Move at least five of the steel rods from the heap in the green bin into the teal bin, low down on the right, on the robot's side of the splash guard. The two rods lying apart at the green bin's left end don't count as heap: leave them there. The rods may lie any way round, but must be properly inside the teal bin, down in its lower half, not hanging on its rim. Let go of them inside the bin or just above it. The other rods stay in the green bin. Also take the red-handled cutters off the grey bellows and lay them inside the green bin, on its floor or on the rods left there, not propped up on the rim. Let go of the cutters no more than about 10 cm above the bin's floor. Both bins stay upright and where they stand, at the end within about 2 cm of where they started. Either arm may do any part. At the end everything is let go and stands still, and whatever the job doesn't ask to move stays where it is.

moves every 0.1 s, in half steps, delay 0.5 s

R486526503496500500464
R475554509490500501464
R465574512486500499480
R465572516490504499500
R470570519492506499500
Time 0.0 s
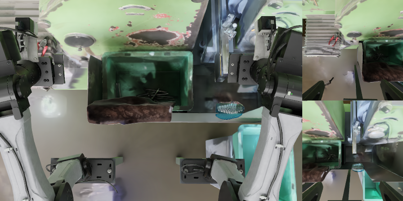C580 R559684308501589545600500499092 L433684306499588548600500502092

R472570519494508499500
R482548518498510498500
R480552520496510498500
R476560521494510499500
R470578519488508499500
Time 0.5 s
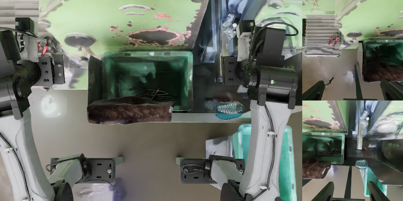C580 R552698308498594535600501504056 L433684306499588548600500502092

R478564516490508499500
R480560516492508499500
R476562517494508499500
R469578513490508497500
R477562510492508497500
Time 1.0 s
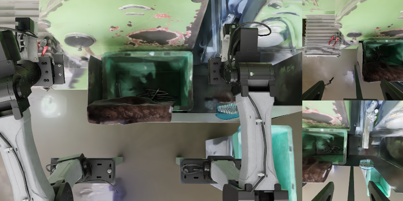C580 R546710310498596529600501503056 L433684306499588548600500502092

R477562510492508497500
R477564510492508499500
R469580509490506499500
R477566506490506499500
R477564506492506499500
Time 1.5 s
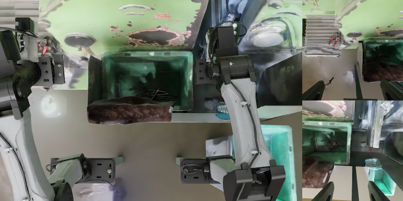C580 R539724311498598520600501504056 L433684306499588548600500502092

R473566507492508499500
R466582501488506497500
R474570499488506497500
R476568498490506497500
R474570499492508499500
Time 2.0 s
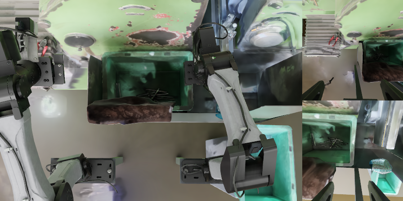C580 R534737312499599513600501504056 L433684306499588548600500502092

R467584495488506497500
R475572492490506497500
R475570494490506497500
R473570495492508499500
R469584491490506497500
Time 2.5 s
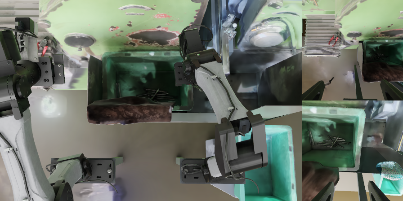C580 R528750313499600507600501504056 L433684306499588548600500502092

R475570489490506497500
R477572488492506499500
R477574490492506499500
R474590487492506499500
R480576484490506499500
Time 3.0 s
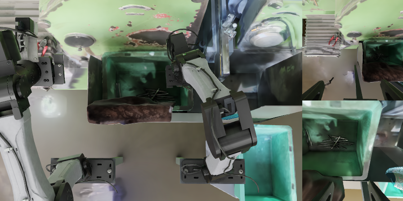C580 R522764313500600502600500504056 L433684306499588548600500502092

R484574486494506501500
R491576487494506501500
R490592483494506501500
R494578479492504501500
R494578479492504503500
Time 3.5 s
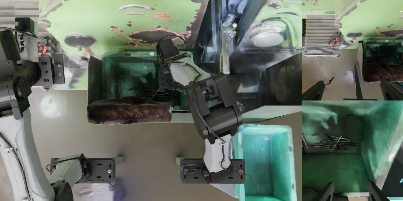C580 R517779312502600497600498504056 L433684306499588548600500502092

R492578485494504505500
R492592483492504505500
R494576482492504505500
R483572488495504507500
R470572499497504506500
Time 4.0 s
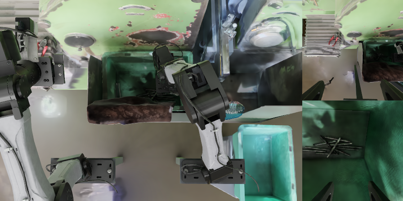C580 R516794311502600495600498503056 L433684306499588548600500502092

R446562502496504504500
R433548497494504503500
R433528493494506501500
R443518494494508499500
R462518484490510497500
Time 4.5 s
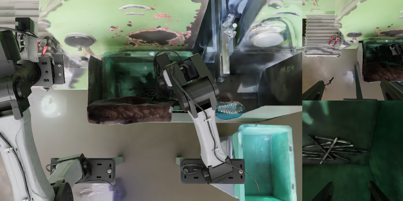C580 R515809309500600492600500503056 L433684306499588548600500502092

R481520474487510493500
R497524466485508493500
R503526468485506493500
R507528469485506493500
R505528471485506493500
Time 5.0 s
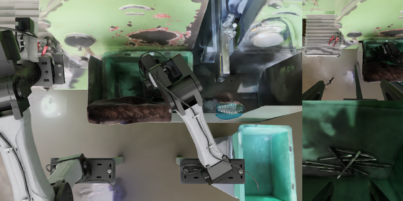C580 R502816313497600496600503505056 L433684306499588548600500502092

R501528474487504493500
R501528472487504493500
R503524472487504493500
R507518471487504493500
R509512473487504493500
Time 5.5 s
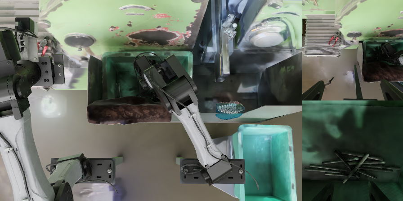C580 R499819312497600496600503503056 L433684306499588548600500502092

R510510475487504495500
R511510473487504495500
R511512473487504493500
R511510473489504493500
R510506479491502495500
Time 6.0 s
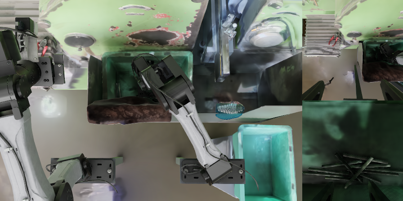C580 R498821312498600495600502503056 L433684306499588548600500502092

R505502485494502497500
R503500494
hold
hold
hold
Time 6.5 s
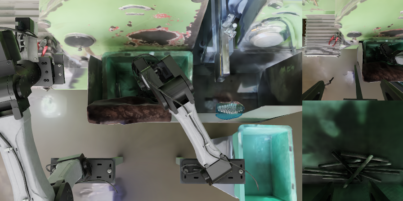C580 R498822310500600492600501502056 L433684306499588548600500502092

hold
R502516504502498502495
R504532504502498502495
R503538506502498502490
R499536510504498504490
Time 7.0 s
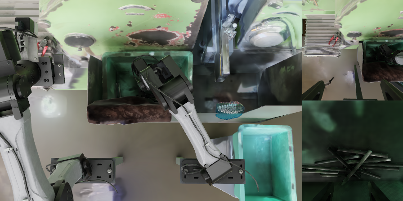C580 R499822309501599489600499501056 L433684306499588548600500502092

R492522519509498505490
R488512523509498507490
R488506523509498505490
R490504521509498505490
R492502519509498505490
R496502517507498505490
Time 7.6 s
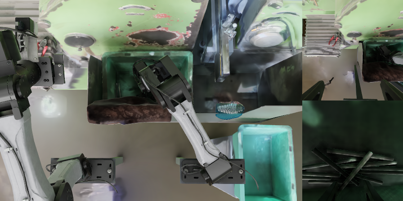C580 R501828306503599486600497501042 L433684306499588548600500502092

R495502515506498503490
R495502515506498503490
R495502513506498503491
R497502510504498504493
R501502506502498502495
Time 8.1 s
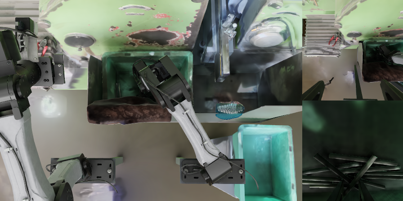C580 R500829307502599487600498501024 L433684306499588548600500502092

R502502502502498500495
R502500502500498500495
R504500500500500500495
R506484499500500500505
R510468499
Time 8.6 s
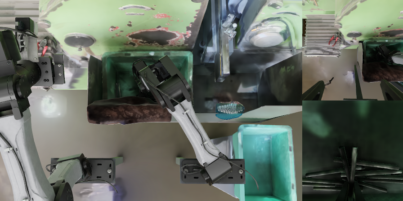C580 R499829309500599490600500501008 L433684306499588548600500502092

R518456498502500500500
R524446502504500500500
R550420517514500501500
R574398535522500504500
R575376547526498501500
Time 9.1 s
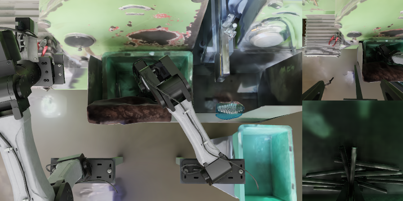C580 R499829309499599490600501501007 L433684306499588548600500502092

R562366560526496499500
R528400553522494498500
R508436535516492496500
R503470508506494495500
R506482495499496494500
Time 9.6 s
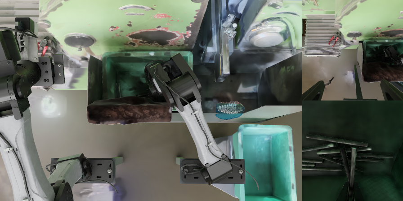C580 R511821303500599488600500499007 L433684306499588548600500502092

R504480500501496494500
R502480502
R500480502
R498482502
R498486500
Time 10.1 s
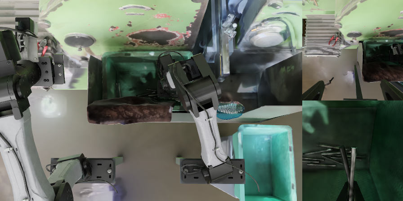C580 R517809311498600499600502500007 L433684306499588548600500502092

R500494498
hold
hold
hold
hold
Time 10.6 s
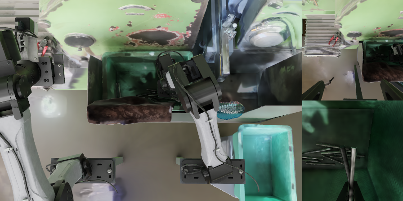C580 R517807311500600500600500501007 L433684306499588548600500502092

hold
R511460505
R521420510500502498500
R531378513
R542360516
R562364494
R577376468492500497500
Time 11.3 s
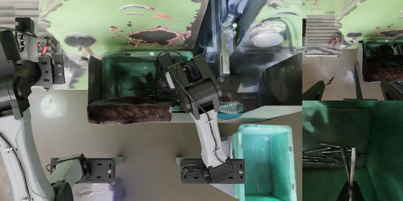C580 R517806311501600499600499502007 L433684306499588548600500502092

R591390444488498497500
R596398434488494499500
R595404424486492501500
R590408418486488501500
R585414409484486504500
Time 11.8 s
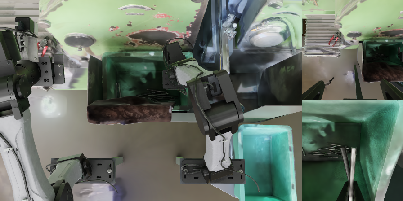C580 R522780315499600505600501500007 L433684306499588548600500502092

R583420403484486504500
R582426393484488504500
R577430388484490506500
R564446395486490505500
R551458406487490507500
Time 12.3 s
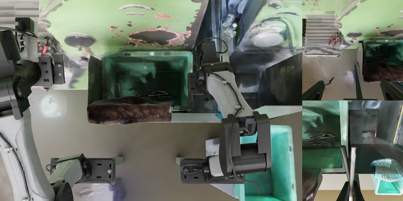C580 R542758306501600505600499500007 L433684306499588548600500502092

R540468416487490507500
R526480437489492509500
R526480443493494509500
R532478442495494509500
R535478446499496506500
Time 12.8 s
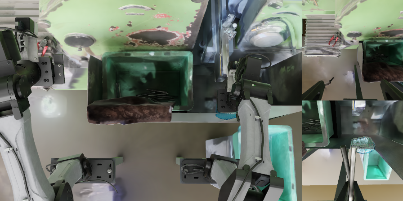C580 R560742288503600502600497500007 L433684306499588548600500502092

R539478446499496506500
R543480445501494506500
R536484458501494506500
R542486462503494506500
R550490461504492504500
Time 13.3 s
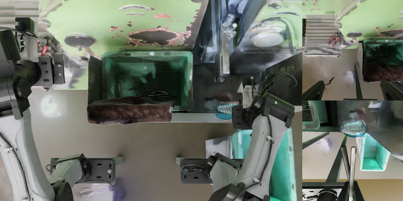C580 R569737275502600497600498500007 L433684306499588548600500502092

R547490469504494504500
R551500473504492502500
R560510476504492502500
R567516471506496501500
R578528476508496497500
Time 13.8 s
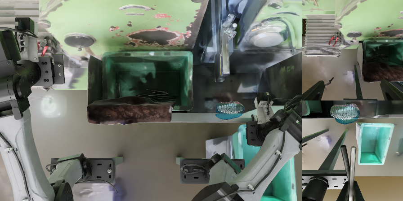C580 R577735263500600495600500497007 L433684306499588548600500502092

R583540482508494495500
R587552481507494493500
R571544489508494495500
R565554489507494493500
R565564489507494493500
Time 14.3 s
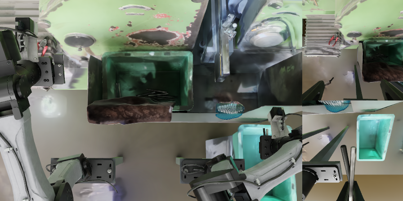C580 R585737253496600494600504494007 L433684306499588548600500502092

R567578485506498495500
R559564492506498495500
R560564494505498493500
R560570494505498491500
R559586490505500493500
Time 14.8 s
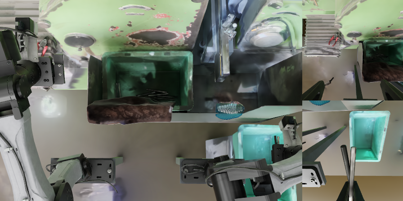C580 R596745248496600495600503496007 L433684306499588548600500502092

R550572493505500493500
R550572493505500491500
R552576495505498491500
R550592493506500495500
R542578494506500495500
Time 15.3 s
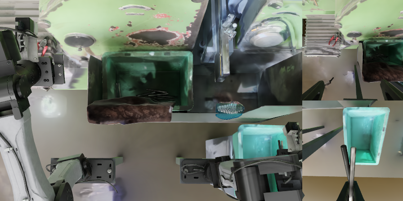C580 R603758245495600495600504497007 L433684306499588548600500502092

R540578494505500493500
R540582496505500491500
R538598494505500493500
R530578497506500495500
R532578497505500493500
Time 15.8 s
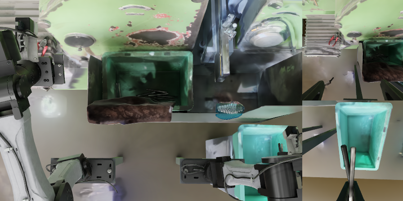C580 R609772243495600495600505497007 L433684306499588548600500502092

R534580499505502491500
R534598497505502493500
R532578497505502493500
R540576498505502489500
R542578500505502487500
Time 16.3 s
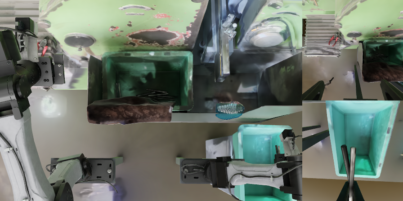C580 R612786242495600496600505498007 L433684306499588548600500502092

R536598498505502491500
R526582497505502493500
R524582498505502493500
R526584499505502491500
R524600500505502491500
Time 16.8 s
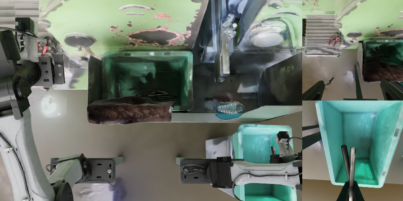C580 R614800241495600495600505499007 L433684306499588548600500502092

R514582499505502493500
R512582499506502495500
R514586499505502493500
R514602499505502493500
R500586500506502497500
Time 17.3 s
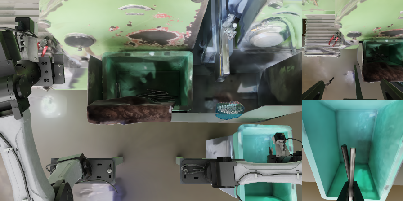C580 R616815241496600495600504499007 L433684306499588548600500502092

R498586500506502497500
R502590500506502495500
R502600500506502495500
R492582501506502497500
R488570501506502499500
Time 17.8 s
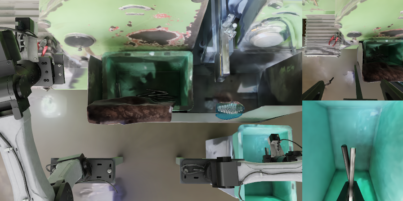C580 R617830240497600495600503499007 L433684306499588548600500502092

R492562501506504497500
R494562501506504497500
R486558501506502499500
R482550502506504501500
R484546502506504499500
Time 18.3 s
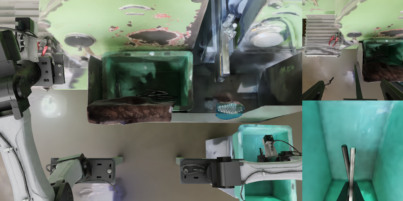C580 R617844240497600495600503499007 L433684306499588548600500502092

R486542501506504499500
R484542502506504499500
R484542502506502501500
R482542502506504501500
R482534502506504501500
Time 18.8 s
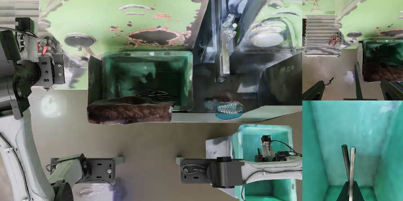C580 R618851240498600495600502499007 L433684306499588548600500502092

R480528502506504501500
R480524502506504501500
R480524502506502501500
R480524502506502501500
R480524502506504501500
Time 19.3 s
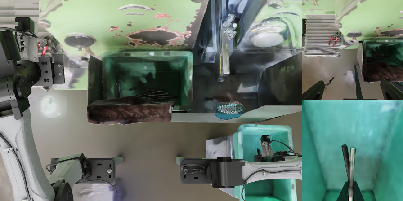C580 R618854240499600495600501499007 L433684306499588548600500502092

R482522504506502501500
R490512503506502501500
R502504504
R508500503
R506500503
hold
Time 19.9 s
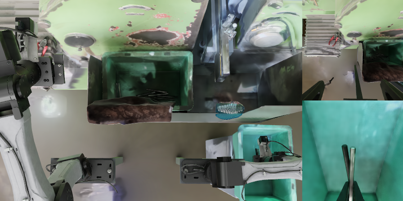C580 R616857240498600496600502499007 L433684306499588548600500502092

hold
hold
hold
hold
hold
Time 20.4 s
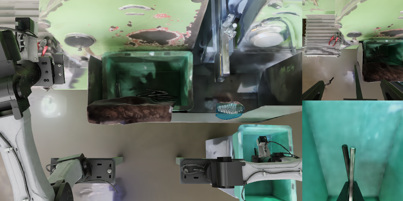C580 R616858240498600498600502498007 L433684306499588548600500502092

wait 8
R496500498500500500532
R498500498500500500532
R498498498500500500520
hold
hold
hold
hold
hold
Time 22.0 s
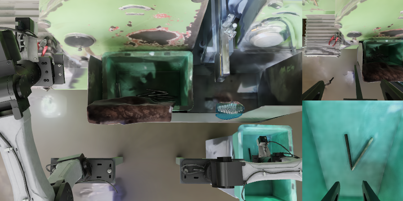C580 R616858240498600498600501498038 L433684306499588548600500502092

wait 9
R506460501500498500500
R508422501500494500500
R516378502500492498500
R541354504499490494500
R541346504499488494500
R522348504498486498500
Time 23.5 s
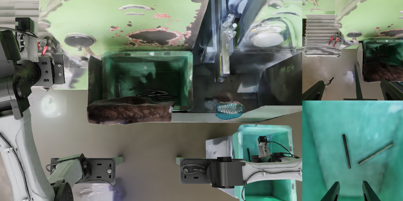C580 R616858240498600498600502498038 L433684306499588548600500502092

R498354502498484504500
R486358501497482508500
R478356502497482510500
R480352504497480508500
R472350503497478510500
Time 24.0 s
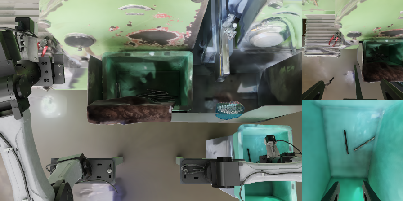C580 R618837241501600499600499502038 L433684306499588548600500502092

R462354504497476512500
R448356507495472515500
R437358510496470517500
R423360514496466517500
R415364515494464517500
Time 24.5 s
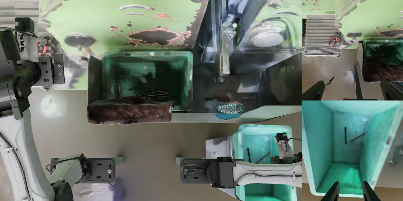C580 R620804241504600499599496512038 L433684306499588548600501502092

R399370518494462519500
R390376523494458519500
R380386530492456519500
R375392537492456519500
R381414540492462519500
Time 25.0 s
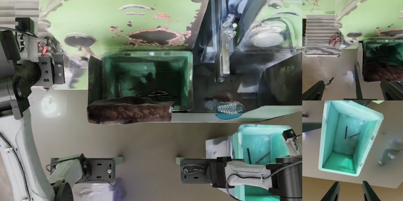C580 R617774243507600500596493528038 L433684306499588548600501502092

R393432537492468517500
R409442535493474513500
R436456523493484509500
R443460528494490505500
R439464536494490505500
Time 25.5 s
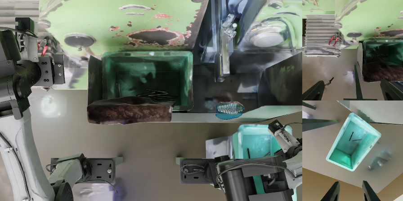C580 R601751252506600501584494553038 L433684306499588548600501502092

R444468538496492502500
R444470542496492500500
R444476546498494500500
R454478539
R454484541498500498500
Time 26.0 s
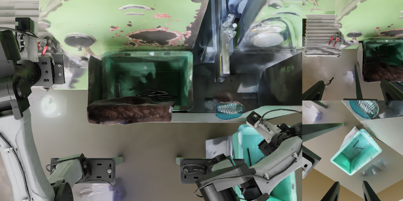C580 R586744260501600499571500570038 L433684306499588548600501502092

R453486547500500498500
R457488547500498498500
R459494550500498498500
R460502558500500496500
R458504565502498496500
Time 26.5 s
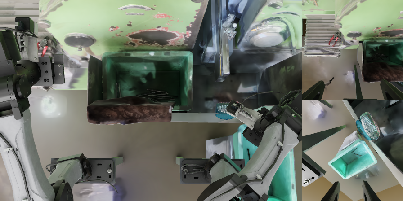C580 R574742270499600498560502580038 L433684306499588548600501502092

R457508573506496495500
R460512577507498493500
R454516581510496495500
R467510570510500495500
R467514570510500495500
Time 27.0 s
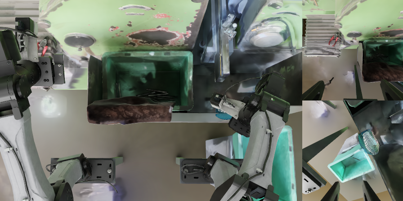C580 R563743277499600495551505586038 L433684306499588548600501502092

R461518572510498495500
R450526578510492497500
R459520567510496497500
R461522568512496497500
R455528571512494497500
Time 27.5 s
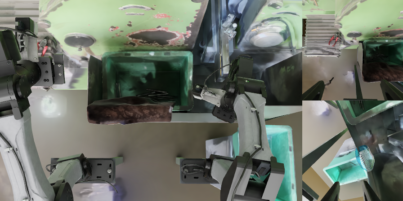C580 R553749287500600493542506590038 L433684306499588548600501502092

R445536574510490497500
R456528563510494497500
R456530563512494499500
R452536565512494499500
R443546568510490499500
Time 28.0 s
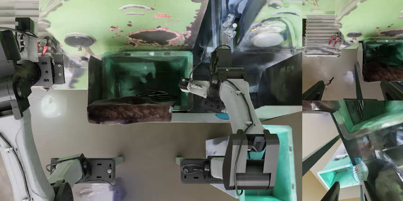C580 R544755295501600493534506594038 L433684306499588548600501502092

R454536559510492499500
R456540557510490499500
R456546559510488501500
R448560560510482501500
R455548551510484501500
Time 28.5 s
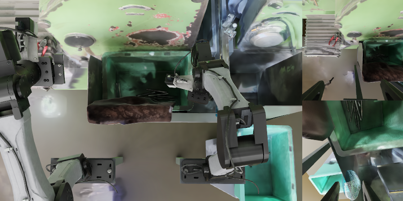C580 R534764302501600493524506597038 L433684306499588548600501502092

R460552546510484501500
R464560546510484501500
R464576544508480501500
R469564535506484501500
R471564535508488501500
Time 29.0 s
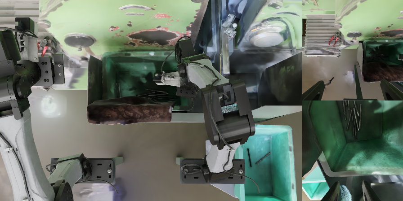C580 R526775308502600494515506599038 L433684306499588548600501502092

R472568537508490503500
R471582533506492503500
R476570525506494501500
R478568516506496501500
R475572515508496503500
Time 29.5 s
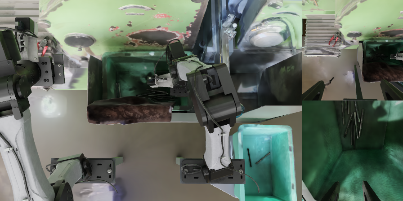C580 R522788311503600493506506600038 L433684306499588548600501502092

R477582510508498503500
R481572508508498501500
R481562510508500501500
R482552518510500503500
R484550516510502501500
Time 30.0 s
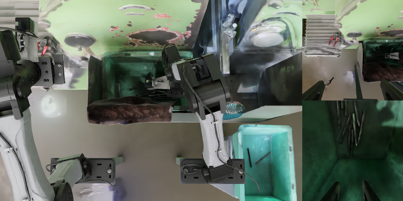C580 R519802312503600494502506600038 L433684306499588548600501502092

R487544513508502501500
R487538513506502501500
R487532513506502501500
R489528513506502501500
R491526509
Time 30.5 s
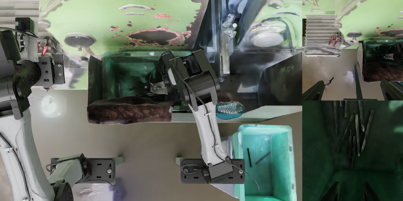C580 R518815310503600495500505600038 L433684306499588548600501502092

R491526507
R491528507
R489524507
R489518507
R489512507
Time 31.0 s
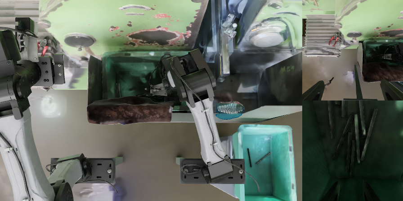C580 R518820311502600497500503600038 L433684306499588548600501502092

R491510507
R491510507
R492508505
R496506500
hold
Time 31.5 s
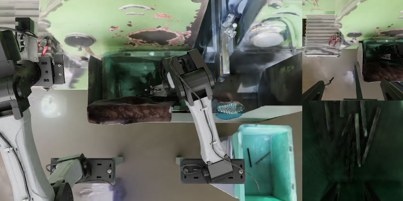C580 R518823311502600497500503600038 L433684306499588548600501502092

hold
hold
hold
hold
R500510500
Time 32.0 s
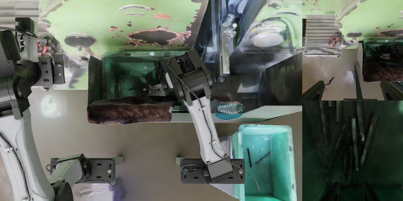C580 R516824311502600498500502600038 L433684306499588548600501502092

R498518500500500498500
R498524498
R498518496
R498514498
R500514502
R500514504
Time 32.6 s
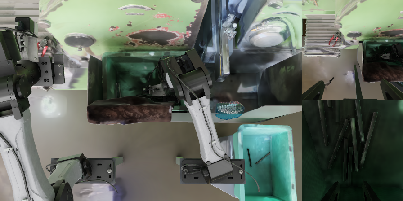C580 R516825311502600498501502600038 L433684306499588548600501502092

R502514502
R502512500
R502508502
R502504502
hold
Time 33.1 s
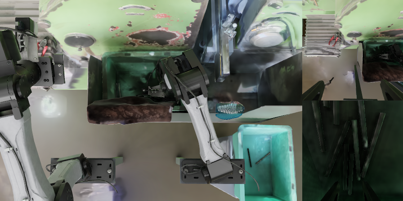C580 R516829311502600498501502600038 L433684306499588548600501502092

hold
R500498500502500498495
R496496500502500498495
R492498501502500498494
R490498499500500500494
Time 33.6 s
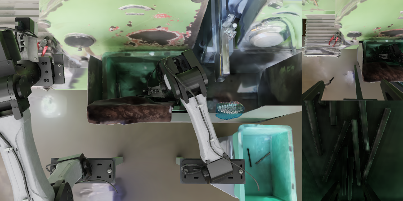C580 R516831311502600498501502600038 L433684306499588548600501502092

R490498501500500500494
R490498501500502500494
R490500499500502498494
R491500495498500498494
R495502494498500498494
R503500492498500498494
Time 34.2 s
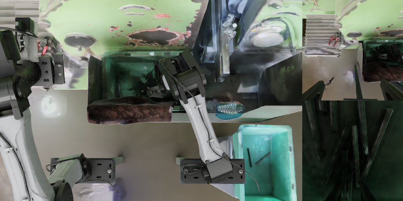C580 R514831311502600499501501600029 L433684306499588548600501502092

R505500491496502498494
R505500491496502498494
R505500491496500498495
R505500491496500498507
R505476493
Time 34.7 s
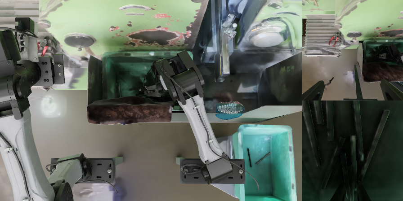C580 R512831312502600500501500600019 L433684306499588548600501502092

R503448494
R502424496
R497402506
R487368531
R486346536502500502500
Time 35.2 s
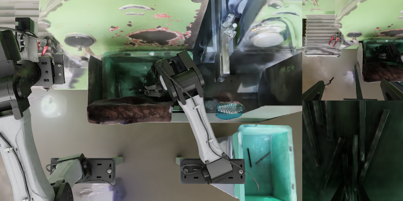C580 R512831312502600500501500600018 L433684306499588548600501502092

R492380521
R498426504
R507470487494500497500
R508484483494500497500
R504484496
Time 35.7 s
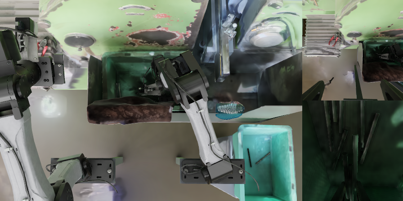C580 R512819312502600498501502600018 L433684306499588548600501502092

R498486504
R495486515
R495488515506500501500
R497494510
R499500506
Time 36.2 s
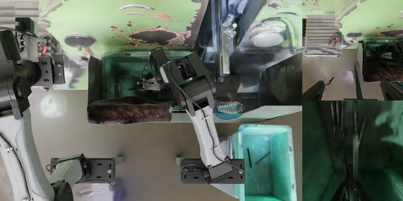C580 R511808313503600496501504600018 L433684306499588548600501502092

R498502504
hold
hold
hold
hold
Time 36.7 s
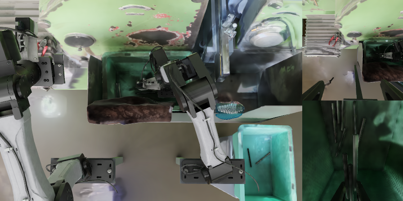C580 R511806314503600497501503600018 L433684306499588548600501502092

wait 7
R498470504
R497436506
R502390504502504502500
R510354495500506500500
R530354475496514498500
R552370455489522495500
R585394429481532494500
R604404415479538494500
R615410408481538494500
R615412408483534496500
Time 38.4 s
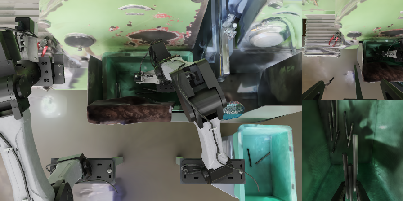C580 R509793318501600503502497600018 L433684306499588548600501502092

R615420404486532497500
R612426398486528497500
R596442400484522498500
R579454406484514498500
R565466411484508500500
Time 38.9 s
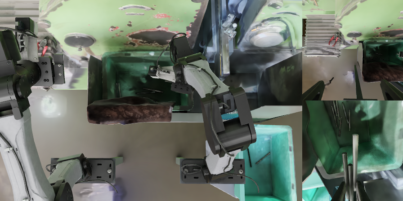C580 R525766312500600504523496597018 L433684306499588548600501502092

R547480425484502500500
R545480425484502502500
R546480423486504501500
R555476412486508501500
R540482423488502503500
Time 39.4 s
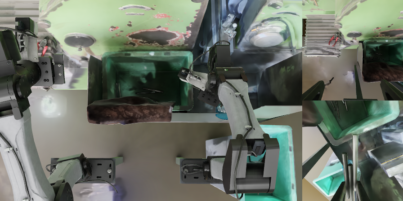C580 R545751301502600505545495589018 L433684306499588548600501502092

R536486424486500503500
R538490418486502503500
R542488415486504505500
R543488411488504505500
R543490411488504505500
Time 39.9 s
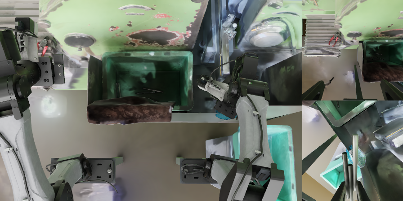C580 R557745291503600504555495584018 L433684306499588548600501502092

R530496421489500507500
R528500423489500509500
R530504421489500509500
R521506431491500509500
R522510435493500509500
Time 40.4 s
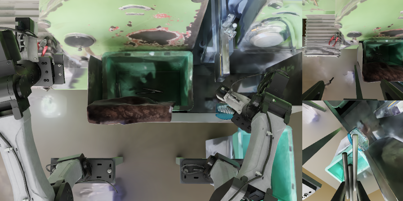C580 R569741279504600503564495576018 L433684306499588548600501502092

R526514435493500509500
R524516439493502509500
R530526443495504511500
R537536448495504511500
R549544445497510508500
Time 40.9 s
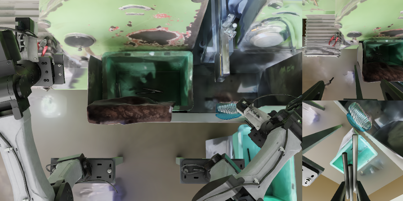C580 R580740267504600501573496568018 L433684306499588548600501502092

R535536464
R535544470500504502500
R541552472500506502500
R549566465500514504500
R541556472500510504500
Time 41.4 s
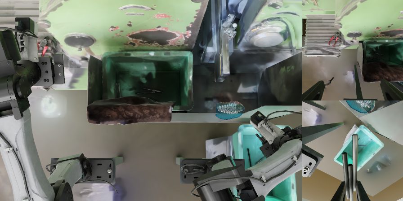C580 R589742255502600498581500559018 L433684306499588548600501502092

R540560480500510500500
R540566482502512500500
R542580478500516502500
R532568483500514502500
R531570487502514500500
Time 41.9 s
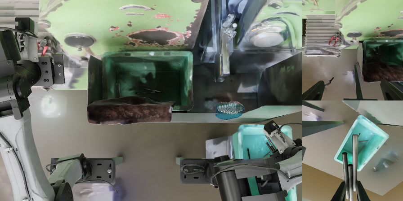C580 R598751248500600497587501549018 L433684306499588548600501502092

R529574489502518500500
R529590485500522502500
R521576490500518502500
R519576492502518500500
R519578492502518498500
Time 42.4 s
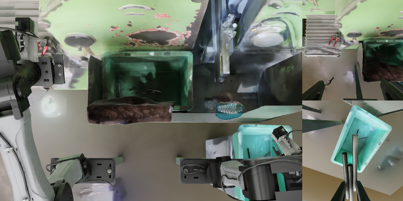C580 R606762245500600497591501540018 L433684306499588548600501502092

R517594490500520500500
R507578493500516502500
R508576495502514500500
R511580493502514498500
R509594493502516500500
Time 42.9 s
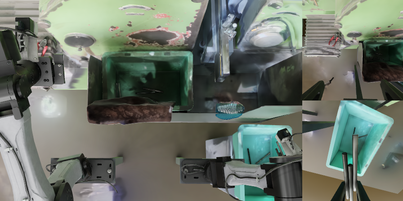C580 R612775243500600497595501531018 L433684306499588548600501502092

R506576495500514502500
R514572497502512498500
R522576498502512496500
R516592496502514498500
R504574496502512500500
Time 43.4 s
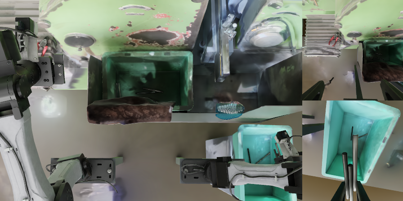C580 R615791242499600497598502522018 L433684306499588548600501502092

R502572496502512500500
R506578497502512498500
R504596498502512500500
R494580497502510502500
R492578497502510502500
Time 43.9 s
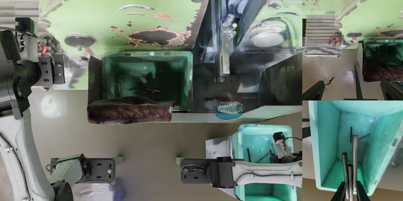C580 R616806241498600497599502515018 L433684306499588548600501502092

R496580496502510500500
R494596497502510500500
R484580498502510502500
R480580498502510504500
R484582498502510502500
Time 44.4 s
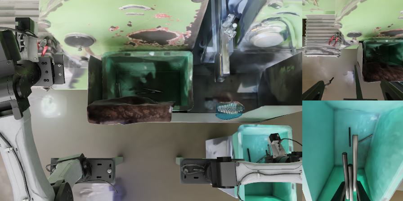C580 R617821241498600497600502510018 L433684306499588548600501502092

R486592497502510502500
R478576498502508504500
R474566499503506506500
R476556498502506504500
R478554498502506504500
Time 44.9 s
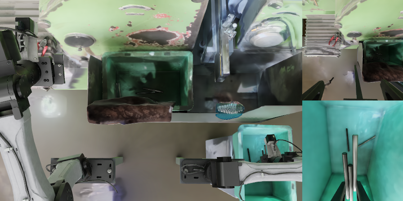C580 R618835240500600497600500505018 L433684306499588548600501502092

R470550499503506506500
R468544499503504508500
R470540499503504508500
R470536499503504506500
R468534499503504508500
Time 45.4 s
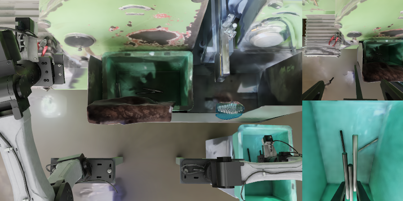C580 R619847240501600497600499501018 L433684306499588548600501502092

R466534499503504508500
R466534499503502508500
R466528499503502508500
R466524499503502508500
R466518499503502508500
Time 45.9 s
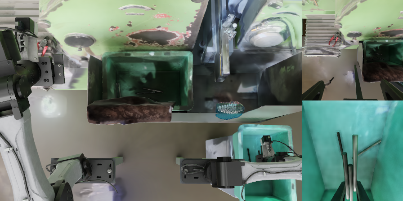C580 R620853240502600497600498500018 L433684306499588548600501502092

R468518499503502508500
R468516499503502508500
R466516499503502508500
R470514499503502508500
R478510502503500506500
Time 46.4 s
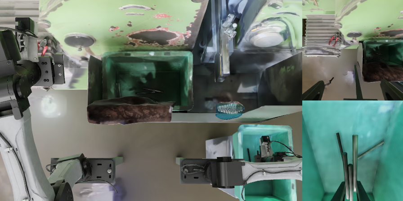C580 R619856240502600496600498499018 L433684306499588548600501502092

R490504503
R496500504
hold
hold
hold
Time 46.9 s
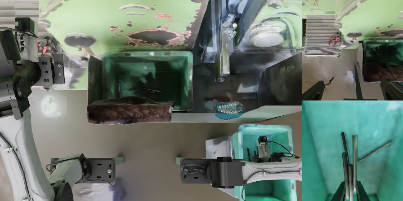C580 R616857240499600497600501498018 L433684306499588548600501502092

hold
R498498500500500500522
R498498500500500500522
R498498500500500500513
hold
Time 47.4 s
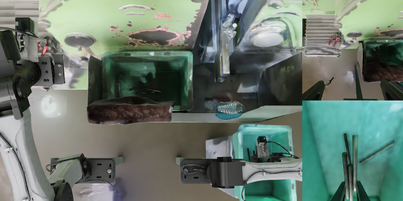C580 R615858240499600498600501498018 L433684306499588548600501502092

hold
hold
R506464499
R512430499
R522384500
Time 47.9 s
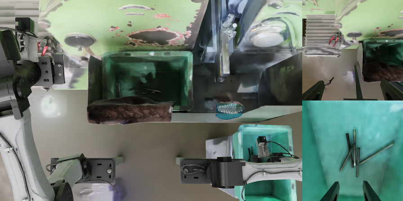C580 R615858240499600498600501498039 L433684306499588548600501502092

R550352499501500492500
R560338498501500490500
R548338497
R526344497
R510348497
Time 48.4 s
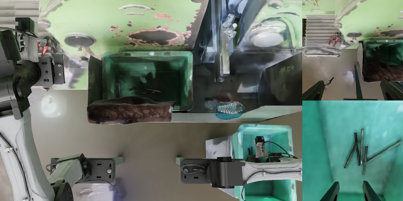C580 R611853240495600498600505498039 L433684306499588548600501502092

R496396496499498508500
R494444497499498508500
R483482496499500510500
R479494496499500510500
R487494495
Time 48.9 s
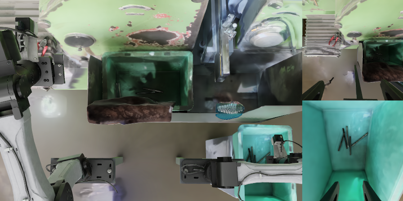C580 R621823240502600498600498498039 L433684306499588548600501502092

R494494497
R498494496
R500494498
R504494498
R506494499
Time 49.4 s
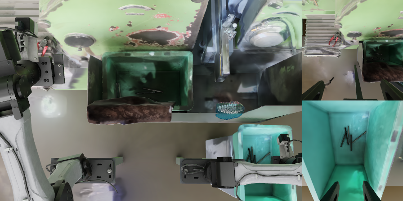C580 R621813240499600499600500498039 L433684306499588548600501502092

R508494499
R508494499
R506496499
R504498500
hold
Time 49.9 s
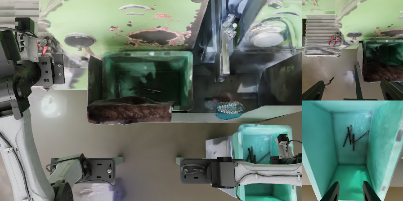C580 R619813240497600498600503497039 L433684306499588548600501502092

hold
L485522510498504500500
L470546519498508500500
L457566529496512500500
L454568539500516500500
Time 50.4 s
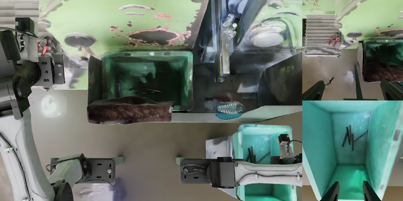C580 R620813240498600499600502497039 L433684306499588548600501502092

L453564547504520500500
L453564549504522500500
L451566549504524500500
L464548542506520501500
L464550540506520499500
L460552540508520499500
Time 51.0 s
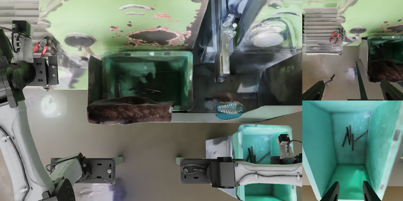C580 R620813240498600499600502497039 L426694308499590543600501500092

L450564541506520499500
L461556534504518498500
L463554534504518500500
L459554536506520499500
L452566537504520498500
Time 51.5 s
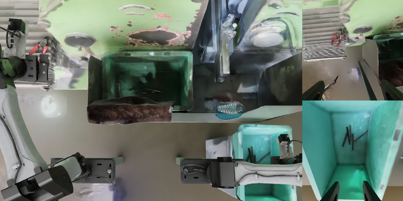C580 R620813240498600498600502497039 L417705313502591542600501492092

L461560530502516496500
L463560530504516498500
L461558530506518497500
L453566533504518498500
L460560526504516496500
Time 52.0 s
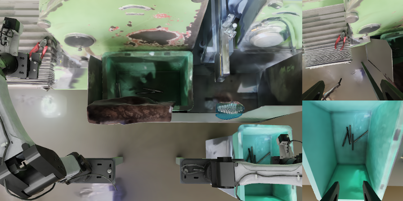C580 R620813240498600498600502497039 L407716318505591540599502485092

L461556530506516497500
L457548537508518499500
L450556541508518499500
L459548536508514497500
L463550536508514497500
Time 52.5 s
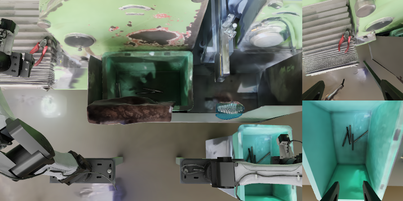C580 R620813240498600498600502497039 L398729322508592537598500478092

L464552538508516497500
L456562545508518499500
L465554534506514497500
L475560531506514497500
L482562536508514497500
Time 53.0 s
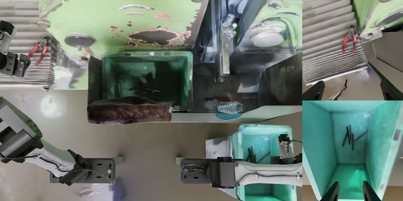C580 R620813240498600498600502497039 L390741326511593535596499471092

L482570540508514497500
L496578541506514495500
L510572537506512495500
L518556536508512495500
L528540533508510495500
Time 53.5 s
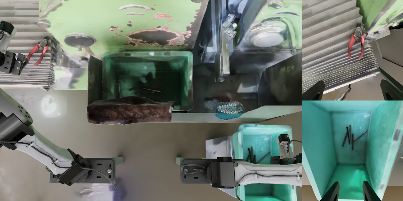C580 R620813240498600498600502497039 L384753331513593534594500465092

L537532528508508495500
L540532522505506493500
L541536512501504492500
L537532506499502490500
L532532503499500490500
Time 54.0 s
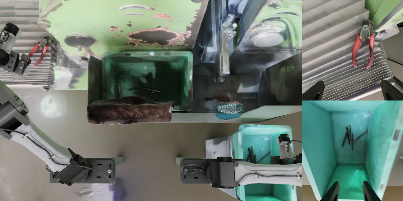C580 R620813240498600498600502497039 L382766335514593534592500461092

L532534501499500490500
L534536499497498490500
L534534501497500490500
L530530499497498490500
L524528496497498490500
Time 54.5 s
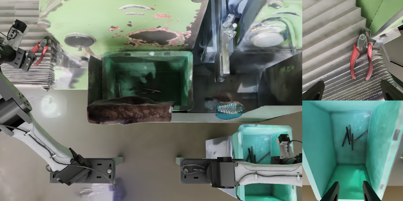C580 R620813240498600498600502497039 L386768339514592536590504457092

L519526492497498490500
L517524492497498490500
L517524492497498490500
L517524492495498490500
L517522492497500490500
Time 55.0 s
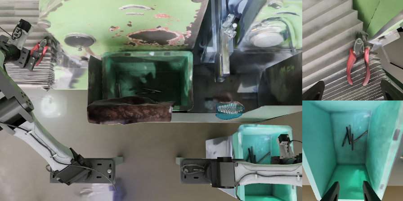C580 R620813240498600498600502497039 L389770341514592537590504456092

L514516495497500492500
L510506499
L504498502
L502498502
hold
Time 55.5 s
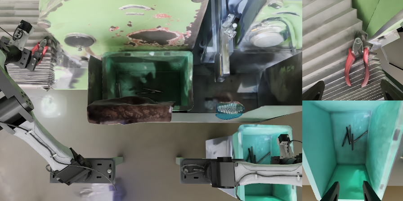C580 R620813240498600498600502497039 L389772340515592536590502457092

hold
hold
L503516508500504500495
L507536513500506500495
L508546519500506500491
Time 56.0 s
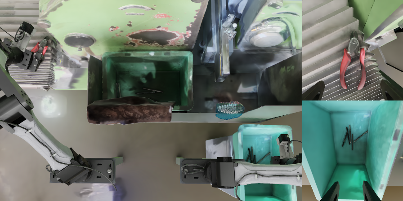C580 R620813240498600498600502497039 L391773340518592536591499457092

L503542526504506504491
L495520531507504505491
L489506531509502507491
L489500527509502507491
L490500521507500505491
L489500515504500504491
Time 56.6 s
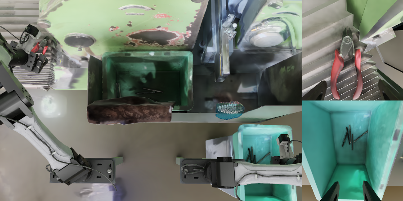C580 R620813240498600498600502497039 L394780339521593532590495456082

L491498513504500504491
L491498511502500502491
L493498509502500502491
L493498507502500502491
L496498502500500502491
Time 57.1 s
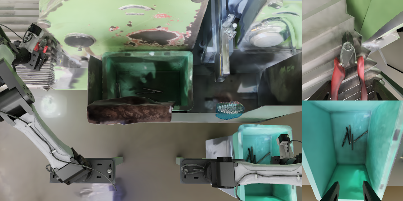C580 R620813240498600498600502497039 L394783342520592534589497455065

L496498502500500502491
L496498502500500502491
L496498502500500502495
L496498502500500502495
L485468489500500500495
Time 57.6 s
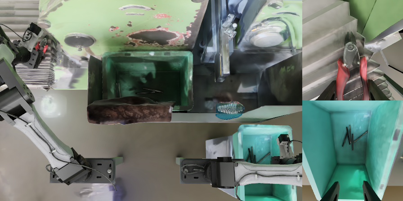C580 R620813240498600498600502497039 L393783343519592535589498455049

L474438479500502500506
L450404461498502496500
L428376445495506494500
L439384454500504496500
L468408467502506498500
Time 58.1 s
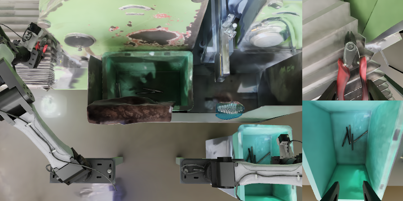C580 R620813240498600498600502497039 L393783343519592535589499455047

L510442475500508496500
L527460485499510494500
L521462490502508496500
L515462492502508496500
L512464495504506498500
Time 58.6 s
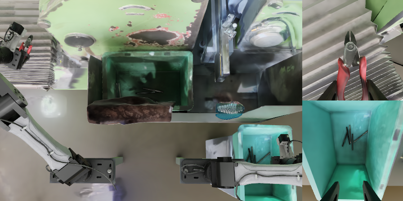C580 R620813240498600498600502497039 L381773338518592534590498457047

L508472497
L504484500
L502498498
L501508494
L502510496
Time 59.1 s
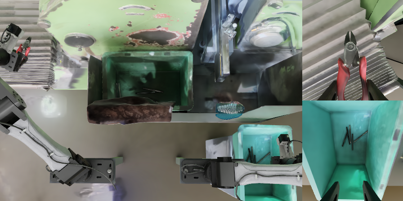C580 R620813240498600498600502497039 L382769336521592532589495454047

L502510496
L502510496
L500510496
L498506500
L498506500
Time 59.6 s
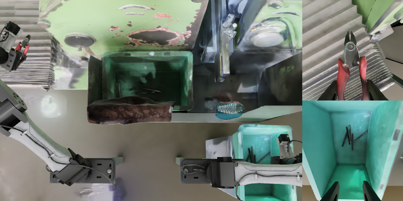C580 R620813240498600498600502497039 L383765336522592534588496453047

L498506500
L498504500
L498504500
L498504502
L498504502
L498504502
L498504500
L498504500
L489494495
L481482488496500500500
L471454469494502499500
L461428450490504499500
L475412436488506501500
L499404430484508506500
L547390429481510512500
L573378430482512518500
L592396436480512518500
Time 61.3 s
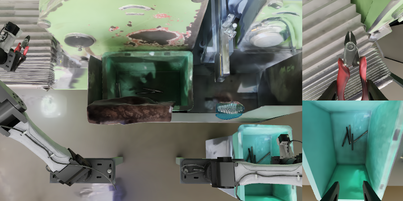C580 R620813240498600498600502497039 L382763335523592532588495452047

L591420448482510516500
L584444453481506514500
L556466456481500510500
L554466460483498510500
L561462464485498512500
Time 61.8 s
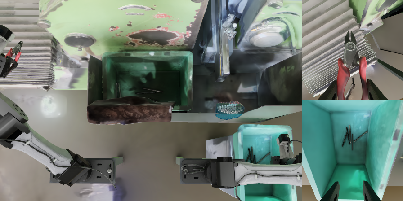C580 R620813240498600498600502497039 L384747325519594526586496450047

L577458462485500512500
L563460467489502511500
L561464472491502509500
L563472471489500509500
L575474470489502509500
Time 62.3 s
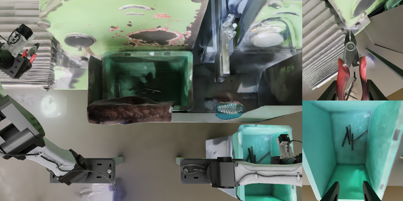C580 R620813240498600498600502497039 L400738321515597520583498444047

L564474473491502507500
L562476476493502507500
L562480478493502507500
L574484478493504507500
L560484482495502507500
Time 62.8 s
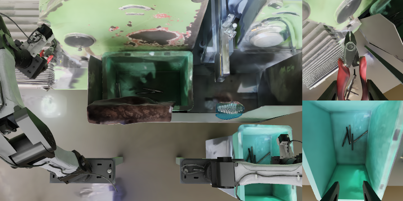C580 R620813240498600498600502497039 L414733319513598516579499439047

L559488484496502504500
L559494486496502504500
L571498489498504504500
L560496494501504506500
L556498500505504506500
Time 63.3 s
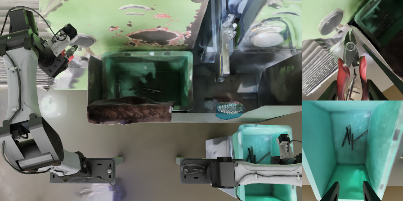C580 R620813240498600498600502497039 L431731319514598513574499433047

L555502510507504505500
L566508513509504505500
L552506515509504505500
L552516517509504505500
L552526521509502505500
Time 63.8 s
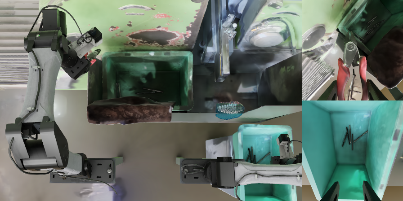C580 R620813240498600498600502497039 L446733317516598508568495427047

L563536524509504505500
L552534521507504505500
L549542523507502507500
L547548525507502507500
L555556527507504507500
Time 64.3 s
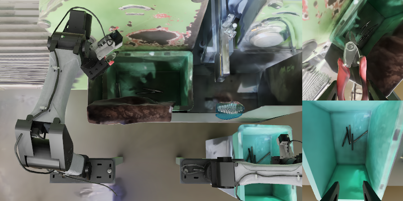C580 R620813240498600498600502497039 L459735317517598508563496422047

L545548524507504507500
L543550524509504507500
L541556528509504507500
L549566529509504507500
L539558524509504507500
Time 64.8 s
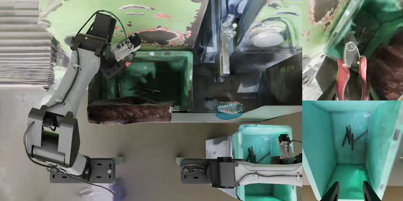C580 R620813240498600498600502497039 L472742318518598508557496418047

L537560524509504505500
L533564527509504505500
L539578526509506507500
L530564523509506507500
L529564523509506505500
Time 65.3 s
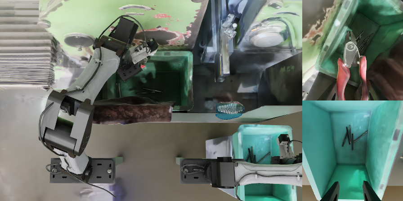C580 R620813240498600498600502497039 L483753319517598506551497414047

L525568526511506505500
L527582523509510505500
L524568522509508505500
L522568520510510503500
L523568524512512501500
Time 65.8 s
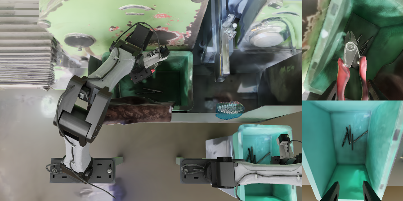C580 R620813240498600498600502497039 L491765319517598505546496411047

L525582524510514501500
L520572518508512501500
L520570516510512499500
L524566522514512495500
L528578519513514493500
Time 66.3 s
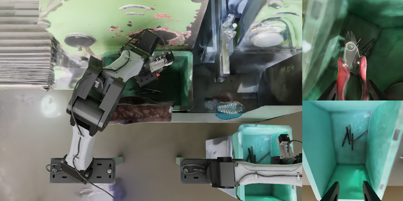C580 R620813240498600498600502497039 L495779319516599503542496409047

L523570512510512495500
L523572506509510493500
L525572506511510489500
L524580504511510487500
L518572498509508491500
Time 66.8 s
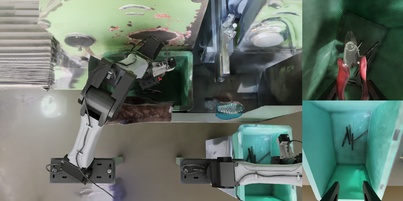C580 R620813240498600498600502497039 L497794319517599503537496407047

L514564497507508493500
L514554501509506493500
L513550505509506493500
L510546503507506493500
L510538503506506495500
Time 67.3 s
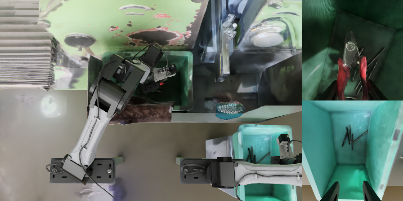C580 R620813240498600498600502497039 L499808318521598503533496406047

L511530507508504495500
L513526509508504495500
L513524511508504495500
L513524509506504495500
L513524511506504495500
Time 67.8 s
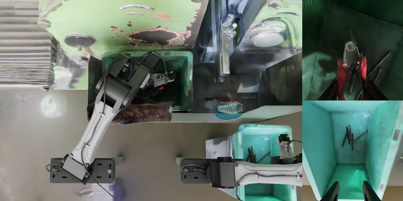C580 R620813240498600498600502497039 L499818315523597504532496405047

L513520513508504495500
L514512515508504497500
L511508513508504497500
L511506513506504497500
L511506511506504497500
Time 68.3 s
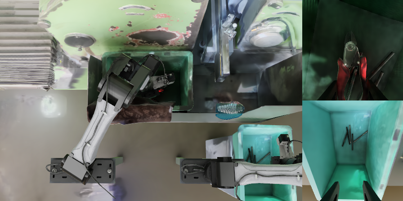C580 R620813240498600498600502497039 L499823314524597504531496405047

L511506511506504497500
L509506509504504498500
L507504505
L502502504
hold
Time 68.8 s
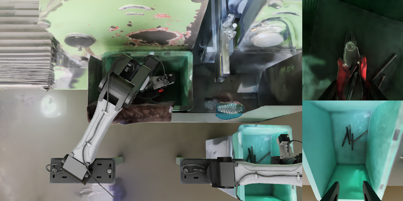C580 R620813240498600498600502497039 L500824315525597505531497405047

hold
hold
L500500500500498500520
L498500500500498500520
L498500500500498502512
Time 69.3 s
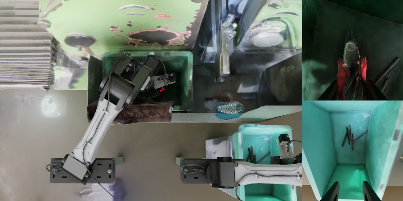C580 R620813240498600498600502497039 L501825316526596506529498404047

hold
hold
hold
L498480500
L498460502
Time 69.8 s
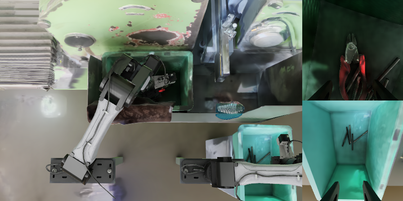C580 R620813240498600498600502497039 L501824316527596506529498404066

L497414512499496506500
L498366524499492510500
L500330536501488514500
L494320537502486518500
L482330516498482522500
L472340503495480527500
L465340490497480528500
L464334486501480528500
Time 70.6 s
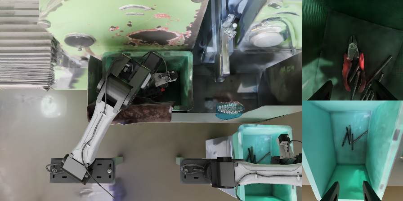C580 R620813240498600498600502497039 L502815319526596507530499404066

L466378483500484522500
L469424487500486516500
L469466487497490514500
L471482487495492513500
L477482492499492510500
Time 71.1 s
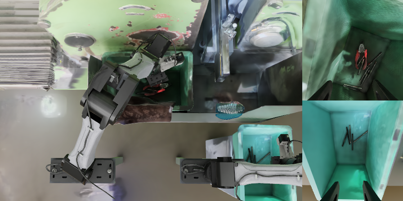C580 R620813240498600498600502497039 L504787325520597512536504407066

L479480496501494508500
L486480499503494506500
L492480501
L496484502
L498494500
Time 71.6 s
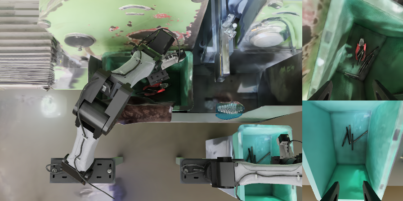C580 R620813240498600498600502497039 L502774323513598512540506408066

hold
L498504498
L498504498
L500504498
L500504498
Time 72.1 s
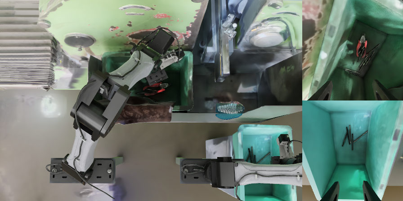C580 R620813240498600498600502497039 L501771323510599514542508410066

L500504498
L498504498
L498504498
hold
hold
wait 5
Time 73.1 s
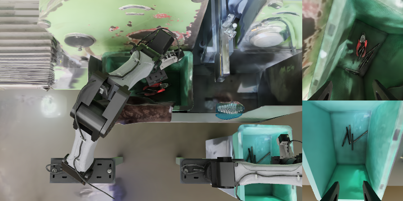C580 R620813240498600498600502497039 L500771323509599513542508410066

hold
hold
hold
hold
hold
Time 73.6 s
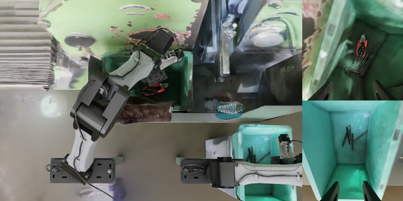C580 R620813240498600498600502497039 L500772323509599513542508410066

hold
hold
hold
hold
hold
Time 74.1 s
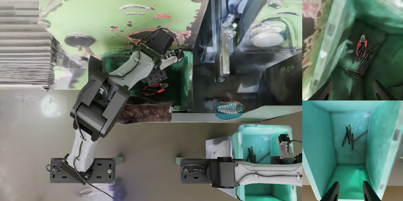C580 R620813240498600498600502497039 L500772323509599513542508410066

done
